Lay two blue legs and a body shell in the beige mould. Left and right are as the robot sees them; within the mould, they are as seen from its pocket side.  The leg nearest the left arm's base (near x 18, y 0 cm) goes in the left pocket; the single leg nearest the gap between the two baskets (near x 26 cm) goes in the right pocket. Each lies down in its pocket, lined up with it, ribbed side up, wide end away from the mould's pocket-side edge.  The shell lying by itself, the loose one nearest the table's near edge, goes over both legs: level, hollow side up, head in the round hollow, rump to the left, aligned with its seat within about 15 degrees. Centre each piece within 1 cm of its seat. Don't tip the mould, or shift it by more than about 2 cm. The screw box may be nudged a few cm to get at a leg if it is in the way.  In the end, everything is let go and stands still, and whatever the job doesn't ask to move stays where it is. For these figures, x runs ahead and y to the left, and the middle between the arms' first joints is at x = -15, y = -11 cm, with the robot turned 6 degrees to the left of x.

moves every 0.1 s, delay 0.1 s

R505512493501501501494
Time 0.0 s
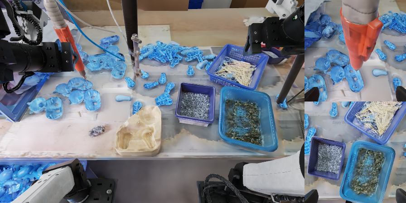C551 R571566340501588548600500499094 L431568344503557582600499497094

R511524486501501502494
R514532480503501503500
R509517486507499502500
R508512491510497502493
R511514493510497502493
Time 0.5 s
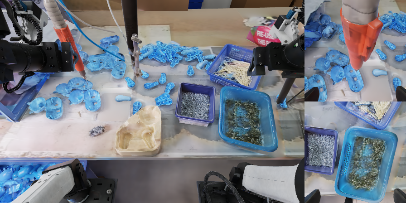C551 R576579333500590544600503493087 L431568344503557582600499497094

R516523490509498503500
R510516494508496502500
R513513498509495501492
R518512501510495500492
R525519498509496501500
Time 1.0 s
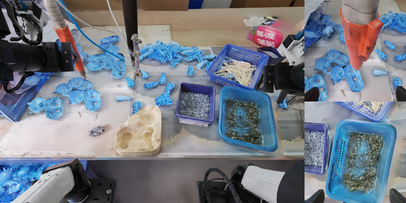C551 R584590327498588547599508489075 L431568344503557582600499497094

R518513500508495501500
R519512504508494501492
R524515507508494501492
R530521505507495502500
R523517505506496502500
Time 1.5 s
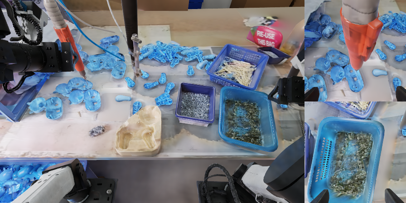C551 R594597325498587550599509488068 L431568344503557582600499497094

R523514507507495501493
R526514507507495501493
R532519506507496502500
R525515505506496502500
R525513509507496501492
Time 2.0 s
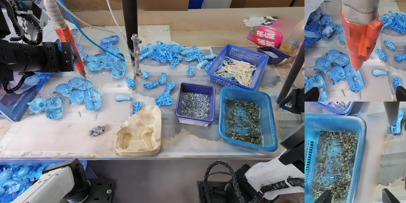C551 R608608324495586551598513487061 L431568344503557582600499497094

R527512511507496501492
R534516512507497501495
R529509512507498500500
R529506518508498499500
R529506523508498498500
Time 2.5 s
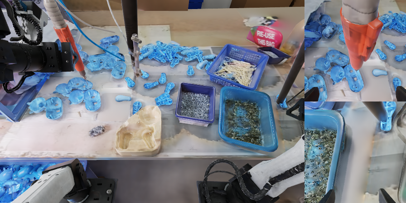C551 R617617326492585551598517487053 L431568344503557582600499497094

R531510526508498499500
R528514531507498500495
R524513534507498500495
R521509535507499500500
R512503530507499500500
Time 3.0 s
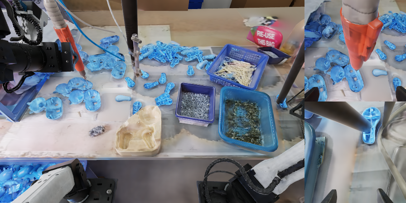C551 R628625334492584553598516489049 L431568344503557582600499497094

R509501527506500501500
R508500525506500502500
R508501525505500502500
R506501523505500502500
R504500521505500503500
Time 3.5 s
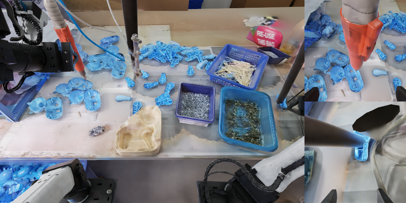C551 R631628339493584554598516489049 L431568344503557582600499497094

R504499519505500502500
R504499518504500502500
R503500518504500503500
R503500518504500503500
R503499516504500502500
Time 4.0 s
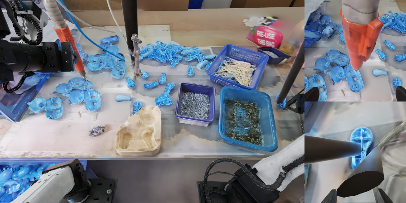C551 R632630343493583555598516489049 L431568344503557582600499497094

R501498512504500502500
R500496511504500502500
R500496510504500502500
R499496510503500503500
R499496509503499503500
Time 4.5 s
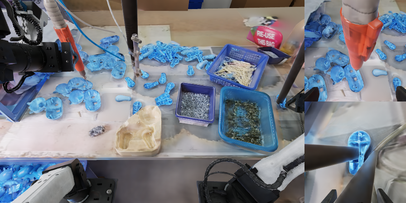C551 R633631344493583556598516488049 L431568344503557582600499497094

R499497508503499503500
R497498505502499502500
R496500502
R497500500
hold
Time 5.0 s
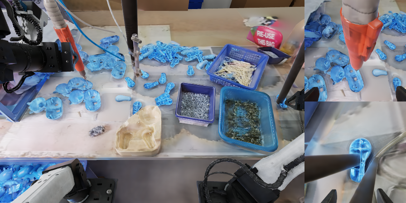C551 R633630347492581558598517489049 L431568344503557582600499497094

hold
R499501498
R499501498
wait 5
R500508505500500500493
R500513510500499500493
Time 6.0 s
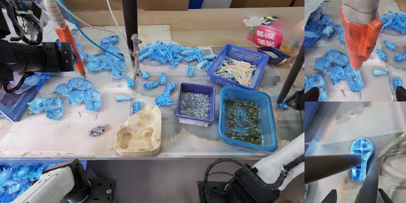C551 R633630347491581558598518490045 L431568344503557582600499497094

R500517513
R501514514
R505510511
R507508508502500497500
R507509506502500497500
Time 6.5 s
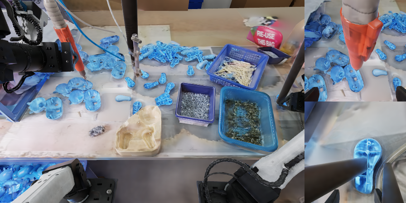C551 R631635349488582557597520491042 L431568344503557582600499497094

R506509504
R505508504501500497500
R504508504501500497500
R505508504
R505509505
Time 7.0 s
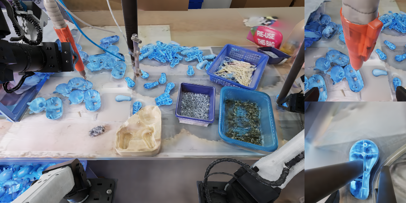C551 R632637350489581557598520491042 L431568344503557582600499497094

R504508504
R504505504
R505503504
R504502504
R504503504
R504502504
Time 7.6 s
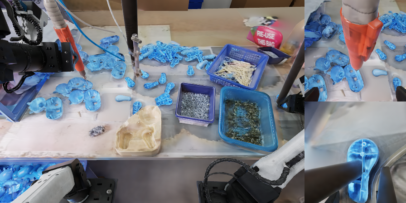C551 R632639350488581557598520491042 L431568344503557582600499497094

R504502503
R503502502
R502502500
R501502499
R500502499
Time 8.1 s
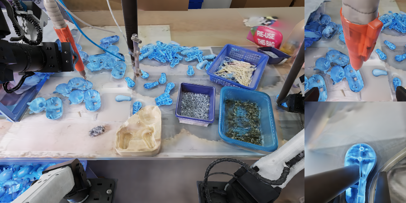C551 R633639351490581558598518492042 L431568344503557582600499497094

R500502499
R500502498
R500502498
R500502499
R500502498
R500502498
R500502499
R500502499
R500502499
R500502499
R500502499
R500502499
R500502499499500500474
R500501499500500500474
R498500499500500501487
R497500499500500502493
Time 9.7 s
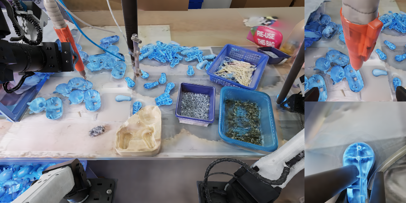C551 R634639351491581557598517491023 L431568344503557582600499497094

R497500499500500502493
R497500499500500502493
R501493497
R505486494
R505469489
R503453484
R499449475502498498490
R495445468504496495490
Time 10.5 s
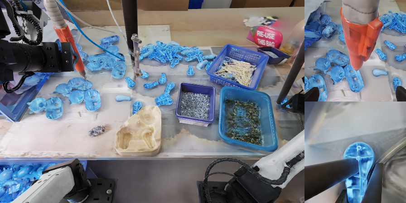C551 R633637347486583553597523488023 L431568344503557582600499497094

R490442465505495494504
R481450463505494494500
R472460462503493496490
R467467463503492498490
R474471474504492497490
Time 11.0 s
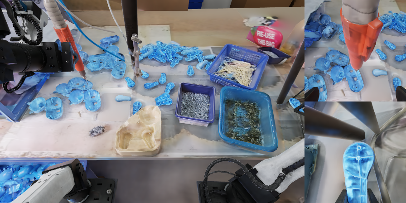C551 R629625333487584552597521490023 L431568344503557582600499497094

R469472482504492497504
R461474489504492496500
R452474490504492497490
R461475494504493496490
R461477499504493495490
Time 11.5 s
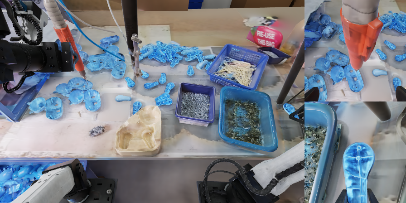C551 R616621326484585550598521495023 L431568344503557582600499497094

R459481501503493496504
R452483501502493496500
R463483501503495496490
R463483500503497497490
R461485500502498498504
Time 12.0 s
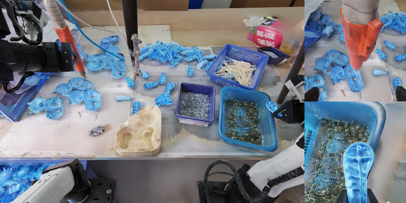C551 R602619327481586548598519504023 L431568344503557582600499497094

R454486500501497498500
R463485501502498498490
R464486499502499498490
R462488498502499499504
R454489498501498499500
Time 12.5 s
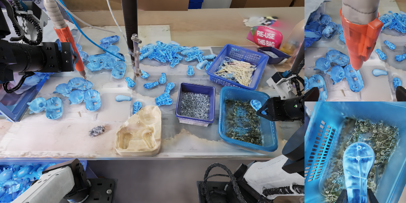C551 R586617327479587545598519509023 L431568344503557582600499497094

R464488499502499499490
R465489498502500499490
R464491496502500499504
R456492495502499499500
R467491496503500499490
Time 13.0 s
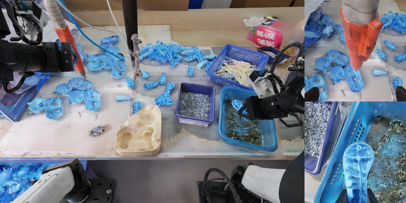C551 R571616327477588541597519515023 L431568344503557582600499497094

R468492495502501499490
R466494494501501500504
R458495492501499500500
R469493493503501500490
R471494492503502500490
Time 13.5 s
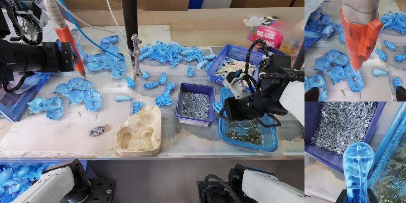C551 R553616324474589536596519522023 L431568344503557582600499497094

R469495492502501500504
R461496490502499500500
R472495494503501500490
R473495493504502500490
R471495493504502501504
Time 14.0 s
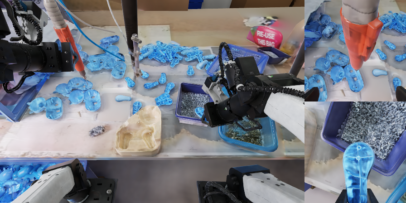C551 R540617320474591531595519526023 L431568344503557582600499497094

R463496491504500501500
R472494496505502502490
R472494498506503503490
R469495499506502503504
R460496496505500503500
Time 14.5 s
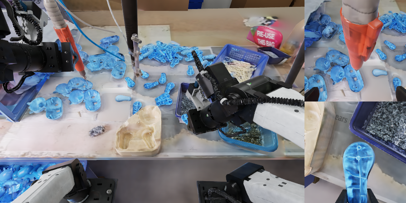C551 R527618314474593526593518531023 L431568344503557582600499497094

R468495500505501504490
R468493502505502505490
R463491503506502506504
R455490501506499506500
R460486505507500508490
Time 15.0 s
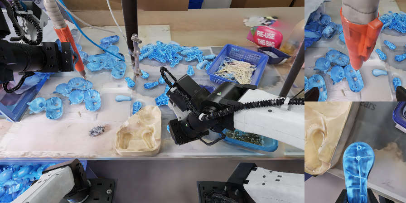C551 R513623306477596518592515537023 L431568344503557582600499497094

R463485510508502509490
R467487511508502510504
R468490510507501509500
R469491509506500509490
R471491508505500509490
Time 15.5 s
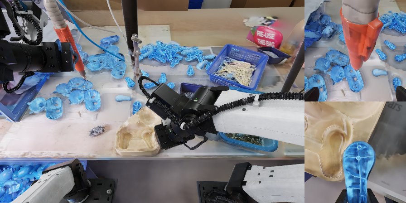C551 R506624306477595520592514537023 L431568344503557582600499497094

R475491506504500509504
R478491505504499508500
R480491504504499508490
R480492503503499507490
R481491503503499507504
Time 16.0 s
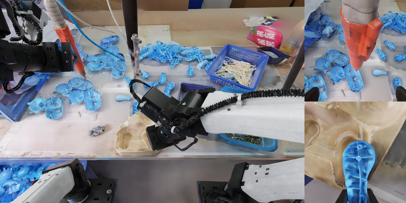C551 R500626306474594521591516539023 L431568344503557582600499497094

R484491503503499507500
R487490503503500506490
R489488503502500506490
R490488504503500506504
R491488504503500506500
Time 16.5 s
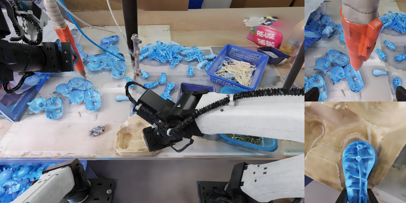C551 R498627306474594520590517539023 L431568344503557582600499497094

R491488504503500506490
R491488504503500506490
R492488504503500506504
R492488504503500506500
R493490503502500505490
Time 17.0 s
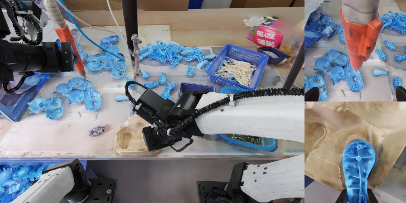C551 R497626306472593522590518539023 L431568344503557582600499497094

R495493502501499503490
R498497501500499501504
hold
R501501500500500500490
hold
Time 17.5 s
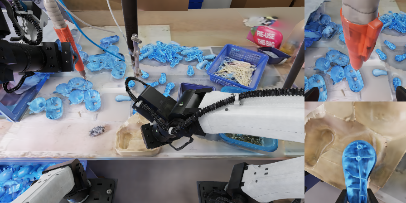C551 R496624307469592523590520539023 L431568344503557582600499497094

R499505498494501497504 L491512498494497500500
R497510497489503494500 L481524495488495499500
R498511497488504493500 L480526495487494499500
R502519494485504491490 L477531492484493499500
R508523491484505489490 L477535491482494499500
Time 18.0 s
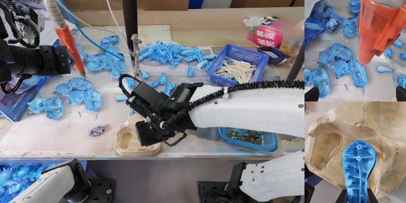C551 R491623307469594518590522538023 L426574344500565576600497503094

R509521492486505490504 L479529491485494500500
R509519492489504491500 L477531491483494500500
R511517493492503493500 L476533491482494500500
R511515494494503494490 L478530492484494500500
R511514495495502494490 L477531493483494500500
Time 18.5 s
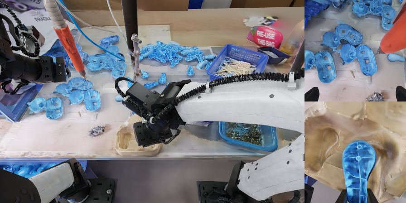C551 R491627307473596511591522534023 L418587342495579561599496512094

R511515495495502494504 L477531494483494501500
R511515495495502494500 L477530494484494500500
R511515495495502494500 L476532496484493501500
R511516495495502494490 L475532498485493501500
R511516496495502494490 L474534500484493501500
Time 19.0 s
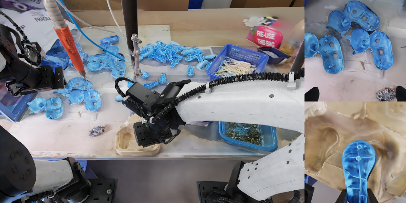C551 R491627306473596511592522534023 L411598342493588547598498519094

R511514496496502494514 L471536503485493501500
R509511495497501495509 L469534506486492502500
R508507495498501496505 L469531508488492502500
R507505496498500497500 L469532510488492502500
R505503497 L469533509487492502500
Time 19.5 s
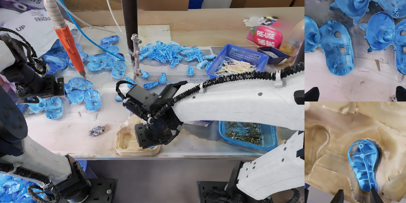C551 R493630306477597508593520531032 L402615344493596526597501526094

R503502498 L470534509487491502500
R502491499 L477522504491493502500
R501480500 L485511500495494502500
R494475514499503498500 L490501497497496502500
R486472529498505497500 L492499498498497501500
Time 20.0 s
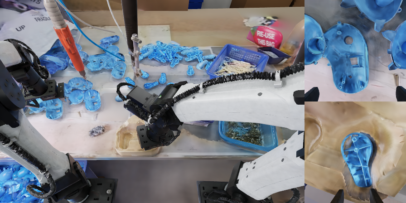C551 R495629305480598506594517531032 L397623346491598516595504530094

R483476535498506497500 L493500498498497501500
R485487536496507494500 L494501497498497501500
R488493534494507492500 L496502496497497500500
R488494533495507492500 L498503496497498499500
R488494536495508492506 L500503497
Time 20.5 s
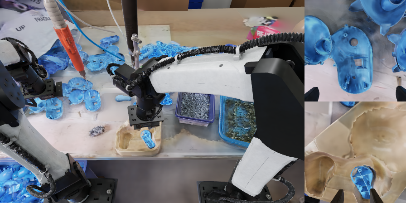C551 R488625319488599503597512521032 L395623347489598516594506532094

R489493536495509491506 L501502496
R489493535495509491500 L502501497
R490496536494510490500 L502500497
R494497532494510489500 L502500498
R496498529494509489500
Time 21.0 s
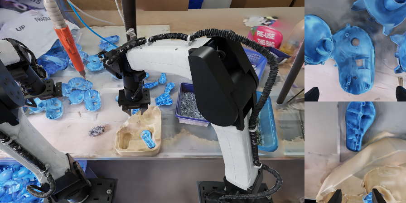C551 R480625334496600496600504509037 L394623346489598514594506533094

R503498517495507491500
R505500511496505492500
R506502509497504492500
R502504513498504493500
R502506512498503494500
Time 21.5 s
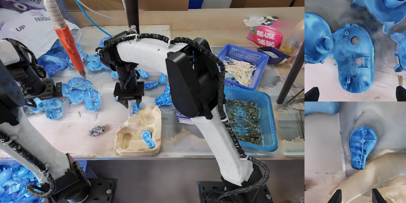C551 R477627343502600490600498501037 L395623346489598514594505533094

R505505510498503494500
R506503509499503494500
R505502508499503495500
R504502509500502495500
R504503508500502495500
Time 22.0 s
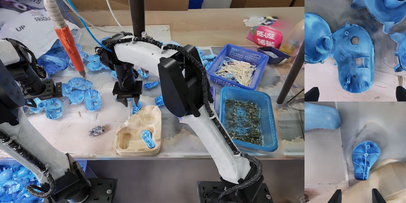C551 R476629346505599488600495498037 L395623346489598514594505533094

R505502506500502495500
R506501504500501495500
R507499503500501496500
R506498503500500496500
R506499503500501496500
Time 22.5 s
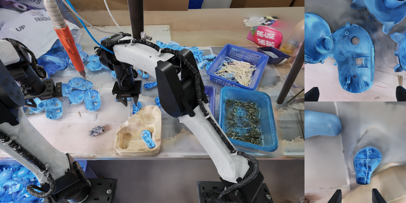C551 R476630347506599487600494497037 L395623346489598514594505533094

R506499503501500497500
R506500501500500497500
R505500500
R503500499
hold
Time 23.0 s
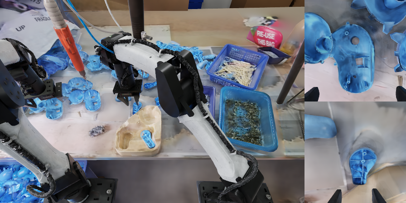C551 R477630347509599487599491496037 L395623346489598514594505533094

hold
hold
hold
hold
hold
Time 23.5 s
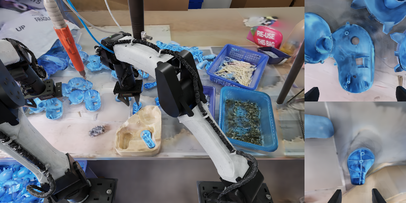C551 R477630348509599487599490496037 L395623346490598514594505533094

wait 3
R502506499498501499500 L499511500500500500491
R505512497496501498500 L498519499499499500491
R507515496495501498500 L498525498499499500495
R506512496495501498500 L499521497
R506513495495501498500 L499520496
R504514494494501498500 L498517498
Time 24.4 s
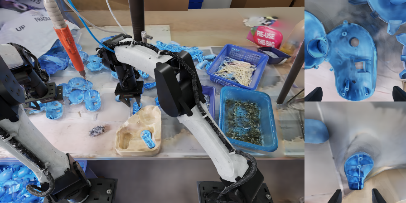C551 R479633348511598485599488496037 L395628346490599513594505533086

R504514493494501498500 L499519497
R503513493494501499500 L499519496
R502510495495501499500 L499518496
R502509495495501499500 L499516497
R501507495496501500500 L499514496
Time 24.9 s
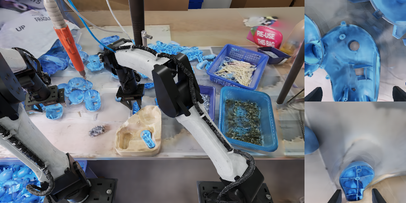C551 R479637348514597482599485496037 L394632347490599513594505533086

R501505495496501500500 L499513497
R500503496497500501500 L498512499
R500503496497500501500 L498511498
R500503496497500501500 L499509497
R500503496497500501500 L499506497
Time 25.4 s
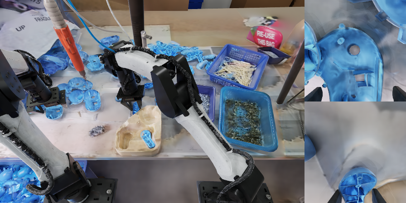C551 R480638348514597482599485496037 L394634347490599513594505533086

R500503496497500501500 L499505497
R500503496497500500500 L499505497
R500502496 L499505496
R501502497 L500505496
R501499497 L500504496
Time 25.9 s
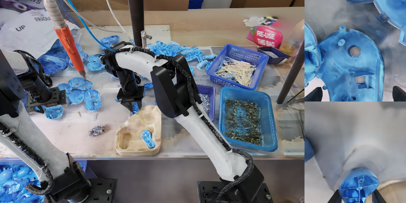C551 R479639347514597480599485495037 L394635347490599513594505533086

R500500498 L500502498
R501499498
R501499498
R501499498
R501500498
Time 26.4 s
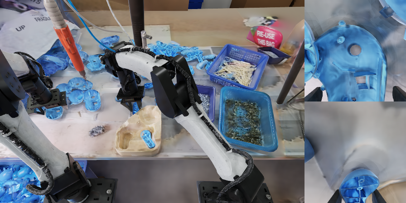C551 R479639347513597480599485495037 L394636346490599513594505534086

R501499498
R501499498
R501500498
R502499498
R502499498
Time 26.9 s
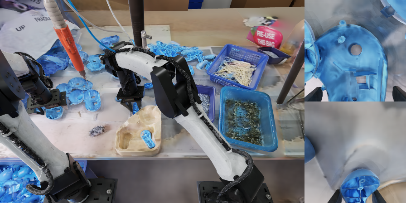C551 R479639347513597479599486495037 L394636346490599513594505534086

R502499498
R502499498
R502499498
R502500498
R502500498
R502499498
R502499498
R502499496 L500499500499499499492
R502500495 L500499500499499499492
R502500495499500499480 L500499500499500499471
R503500496499501499480 L500499501500500500475
R503499497499501500486 L499499501500500500487
R503499497499501499486 L500499501500500500492
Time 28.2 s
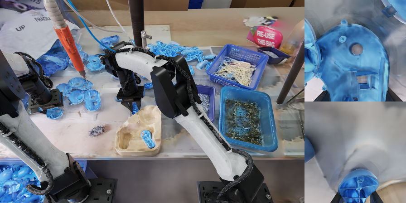C551 R479639347513597479599486495032 L394636346490599513594505534062

R503499496499501499486 L500499501500500500492
R502499496 L499499501500500500492
R502491497501501501490 L500491501
R501484498503502502490 L500483500
R499469497505502503490 L506467498
R493455499509503506490 L511454494
R489446487508503508490 L519445489501501501490
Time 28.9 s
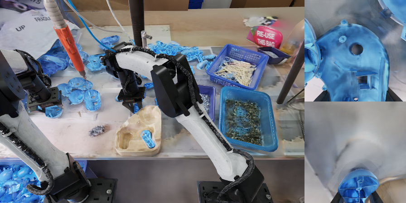C551 R481638345514596478599484495031 L394631346491599511594505535062

R486439474506502509490 L524442486502503501490
R484448463502501509490 L527457483501509500490
R486462453497500507490 L528474481499514499490
R489475452494500504490 L525486482499517499490
R488482454494501504490 L528494481499521499490
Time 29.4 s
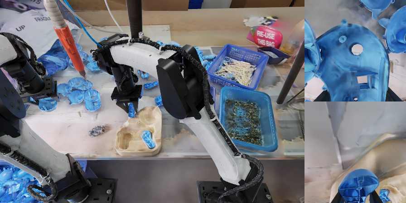C551 R478627332511596476599488499031 L400615341489598514596506529062

R486482459495501506490 L529498479499523498490
R486481462496501507490 L529499480499522498490
R485481474498502508490 L524498487500518498490
R485485480500503509490 L519499492501513498490
R486489484501503509490 L515500496501509497490
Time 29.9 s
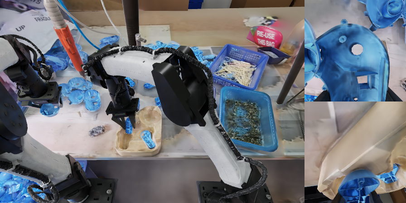C551 R477626318514593466599486502030 L406614336491599513599508511062

R486492486502503509490 L512501497501507497490
R481493490503502510490 L512501498502506497490
R478492496505502512490 L512500498502505497490
R476491500507502513490 L511500498502505497490
R476492501507502514490 L509499499502504498490
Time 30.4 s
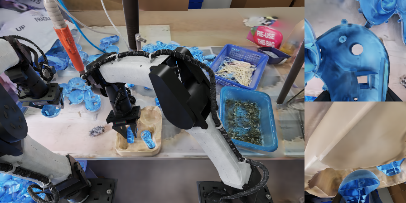C551 R479628311518590460598482504030 L407615335493599514600506508062

R475492502508502514490 L506499500501503499490
R475492502508502515490 L504500500
R475491504508503515490
R475491506508503514490
R475491508508503514490
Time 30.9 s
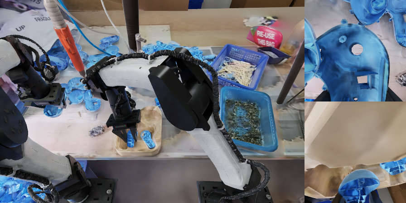C551 R479629308517589458598483504030 L409614335494599515600505504062

R475491508508502514490
R475491508508502513490
R476491508509502513490
R477492509508502512490
R482494509507502511490
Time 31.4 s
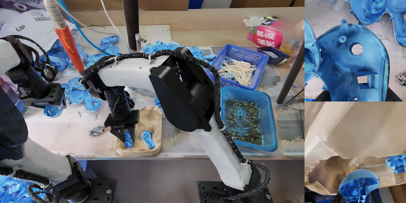C551 R476628307513591460599487503030 L409614335494599515600505504062

R487498509505501508490
R491503507503501504490
R495504505
R498504503
R499503502
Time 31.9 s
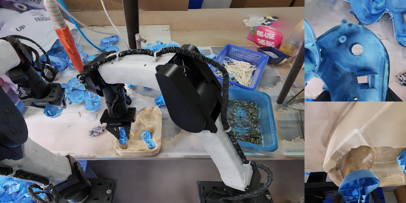C551 R472626309505593465600495501030 L409614335494599515600505504062

R500503501
R501502501
R501502501
R501502501
R501502501
R501502500
R501502500
R500502500
R500502500
hold
R501502500
R502502500
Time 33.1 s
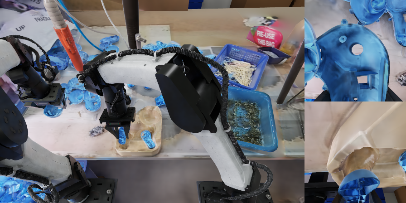C551 R472626310505594465600495501030 L409614335494599515600505504062

R502501500
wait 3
R503504497499503499490
R506509495497507498490
R505511495497507498490
R503511496498505499490
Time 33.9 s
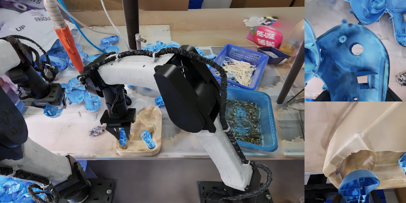C551 R473628308507593463600492499030 L409614335494599515600505504062

R499507499500504502490
R499507500500503502490
R499507500500503502490
R498504500500502502490
R499504500500502502514
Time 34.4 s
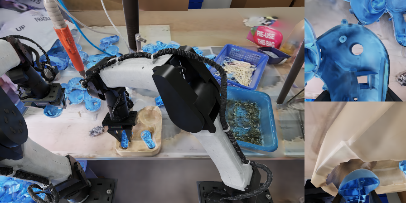C551 R473630308507593463600492497030 L409614335494599515600505504062

R499503500499502502507
R499503499
R498504499500502502500
R499503499
R498500501
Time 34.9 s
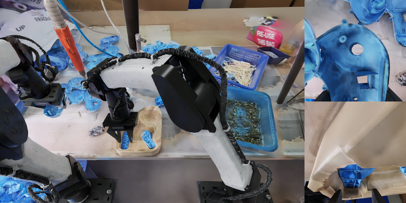C551 R474631308506592462600491496036 L409614335494599515600505504062

R498499501
R498499501
R498499501
R498489501
R498478501
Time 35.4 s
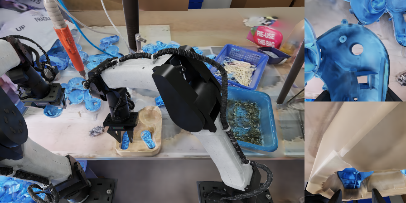C551 R474631308506592462600492495036 L409614335494599515600505504062

R508467503504500502500 L508500493500506499490
R517456505507500501500 L517499486500512499490
R523452506508500501500 L521498483501515500490
R538459507511500499505 L523496484501518499490
R550472508513500496505 L523497485501519499490
R556481510514499494500 L524499485501519498490
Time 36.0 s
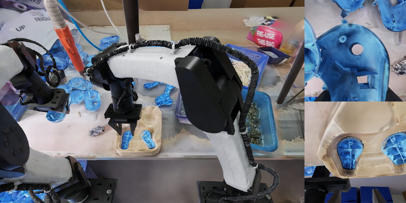C551 R481619309501595468600496492041 L415614329495599515599506490062

R539486513514498497500 L520499488501515497490
R535486517516497499500 L523498489501515497490
R537486517517496500500 L527498490501517497490
R544485518519496499500 L533500487500519496490
R535484518517496500500 L526499489500515496490
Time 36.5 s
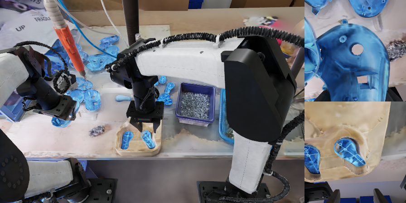C551 R497617311503598481599494488041 L424614324498599516595507470062

R535484519518496499508 L522499492500514496490
R537486519518496499508 L522500493500515496490
R545487519519496498500 L524500493500517496490
R536486518517496498500 L520500494500514496490
R535485519518495498500 L519499495500514496490
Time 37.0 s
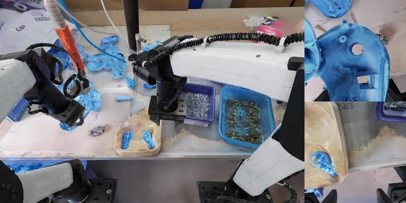C551 R510614315502600495599497486048 L431614321501599515589506455062

R537486519518495497500 L521500495500516497490
R545486519519496497500 L524500494500518496490
R536485518517496497500 L520500495500514496490
R535484519517495497508 L520500495500514496490
R538485519517495496508 L522500495499515496490
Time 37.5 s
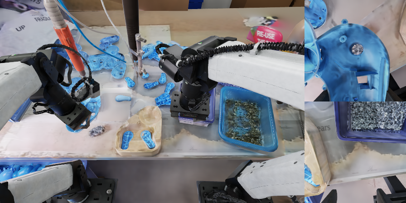C551 R525611319502599512599500485052 L438614320505599515580505440062

R546485520519496495500 L526500494499518496490
R536485517517495495500 L520499495499514496490
R535484518518494495500 L521499494500514496490
R537485519518494495500 L523500494499514496490
R545484520519496495500 L527500493499517496490
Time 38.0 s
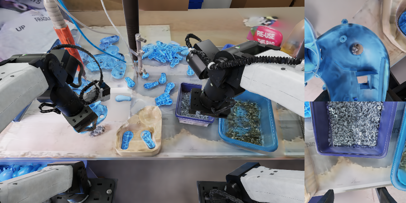C551 R538609322502597526599502483055 L444614318507599513568505427062

R535483518517495495500 L522500495499513496490
R518485516513493495500 L525500494499516496490
R505489513509492495500 L530500493498520496490
R502491511507494496500 L536500492498525496490
R502491510506496497500 L535500492498527496490
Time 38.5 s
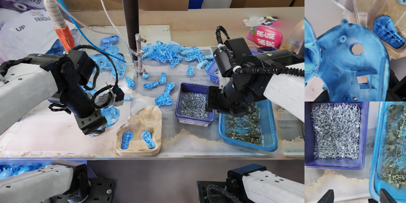C551 R548607325504593536599502484055 L456614316511599511547504412062

R502491509506497497500 L532500495497527496490
R502491509506497497500 L531499497498527496490
R502491508505498497500 L537497502498524496490
R503492506504499498500 L542494507500520495490
R502493504503499498500 L538493510501514495490
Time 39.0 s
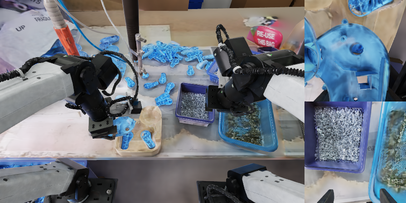C551 R548607326504592539599501487055 L467615313512599501515499401062

R501494503 L531500513502510494490
R500495503 L525505514502508494490
R500496502 L523508515501508494490
R499496502 L522509514501508495490
R499496502 L521508512501508495490
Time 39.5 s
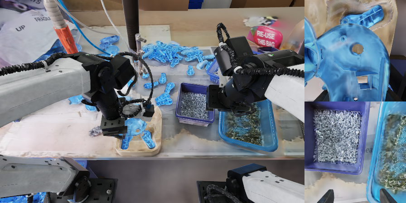C551 R549606327505591540599500487055 L473618315513599500505499400062

R499497501 L519507510501507495490
L517506509501506495490
L516507508501506495490
L516508507500506495490
L515508506499506495490
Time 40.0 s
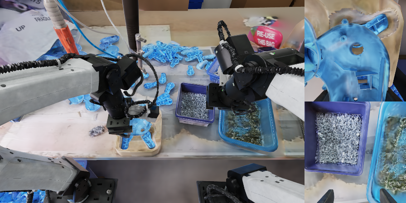C551 R549605327505591541599500487055 L476620317513599501500501400062

L512507504499504496490
L510505502499503496490
L509503501499503496490
L508503501498503496490
L508503501498502496490
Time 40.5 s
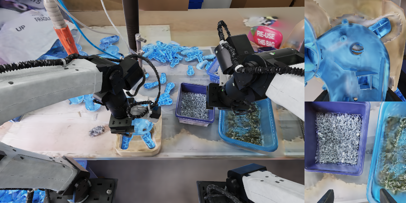C551 R549605327505591541599500487055 L478621318514599501497501400062

L507503501498502497490
L505501501
L503500501
hold
hold
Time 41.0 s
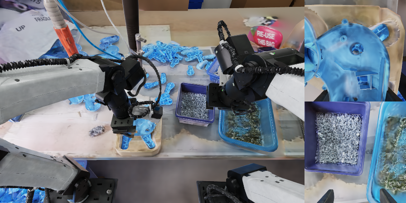C551 R549605327505591541599500487055 L480622318517598498495499400062

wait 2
L499506501501500500490
L498512501501501501490
L498515500
L497515500501502501490
L498511500
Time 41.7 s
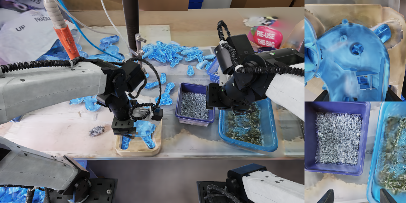C551 R549605327505591541599500488055 L480625318517598498494499400062

L498509500
L498506501
L498505500
L497505500
L497505499
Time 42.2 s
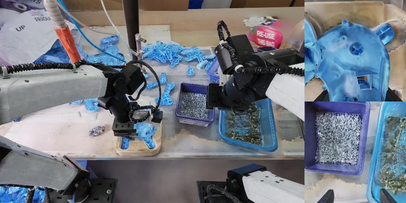C551 R549605327505591541599500488055 L480627318518598499493500400062

L496506498
L496505498
L496505498499499502518
L497504498499499502518
L497504498499499502514
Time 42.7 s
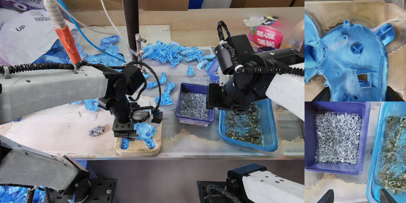C551 R549605327505591541599500488055 L480627318518598499492500400072

L497503499
L496503499
L496503499
L497492499
L497481499
L495464497500499498505
L493449494500500495505
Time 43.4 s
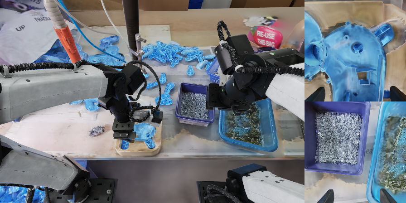C551 R549605327505591541599500488055 L480626318518598498492500400080

L486442487500499488512
L482440479498500483510
L485458478497501487506
L493475480496503492500
L499488485496504496500
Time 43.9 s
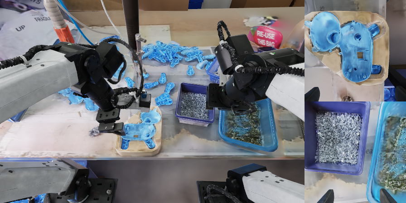C551 R549605327505591541599500488055 L476609316532595501495503400093

L500491490497502497500
L500491493
L499491495
L499492497
L499493499
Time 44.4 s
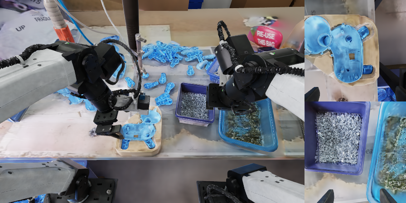C551 R549605327505591541599500488055 L476608314533594497493499400093

L500495499
L500498500
hold
hold
hold
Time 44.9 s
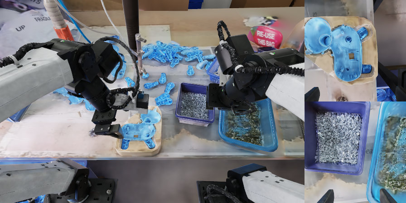C551 R549605327505591541599500488055 L476606313534594497493500400093

hold
hold
hold
hold
hold
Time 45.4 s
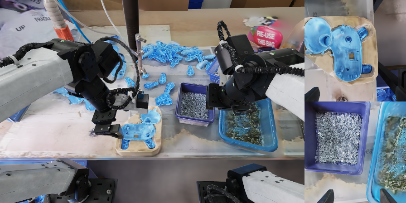C551 R549605327505591541599500488055 L476606313534594497493500400093

hold
hold
hold
hold
hold
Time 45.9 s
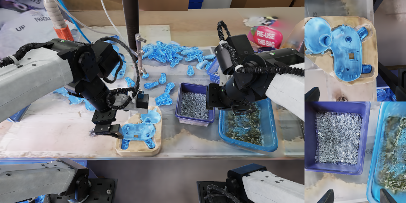C551 R549605327505591541599500488056 L476606313534594497493500400093

done
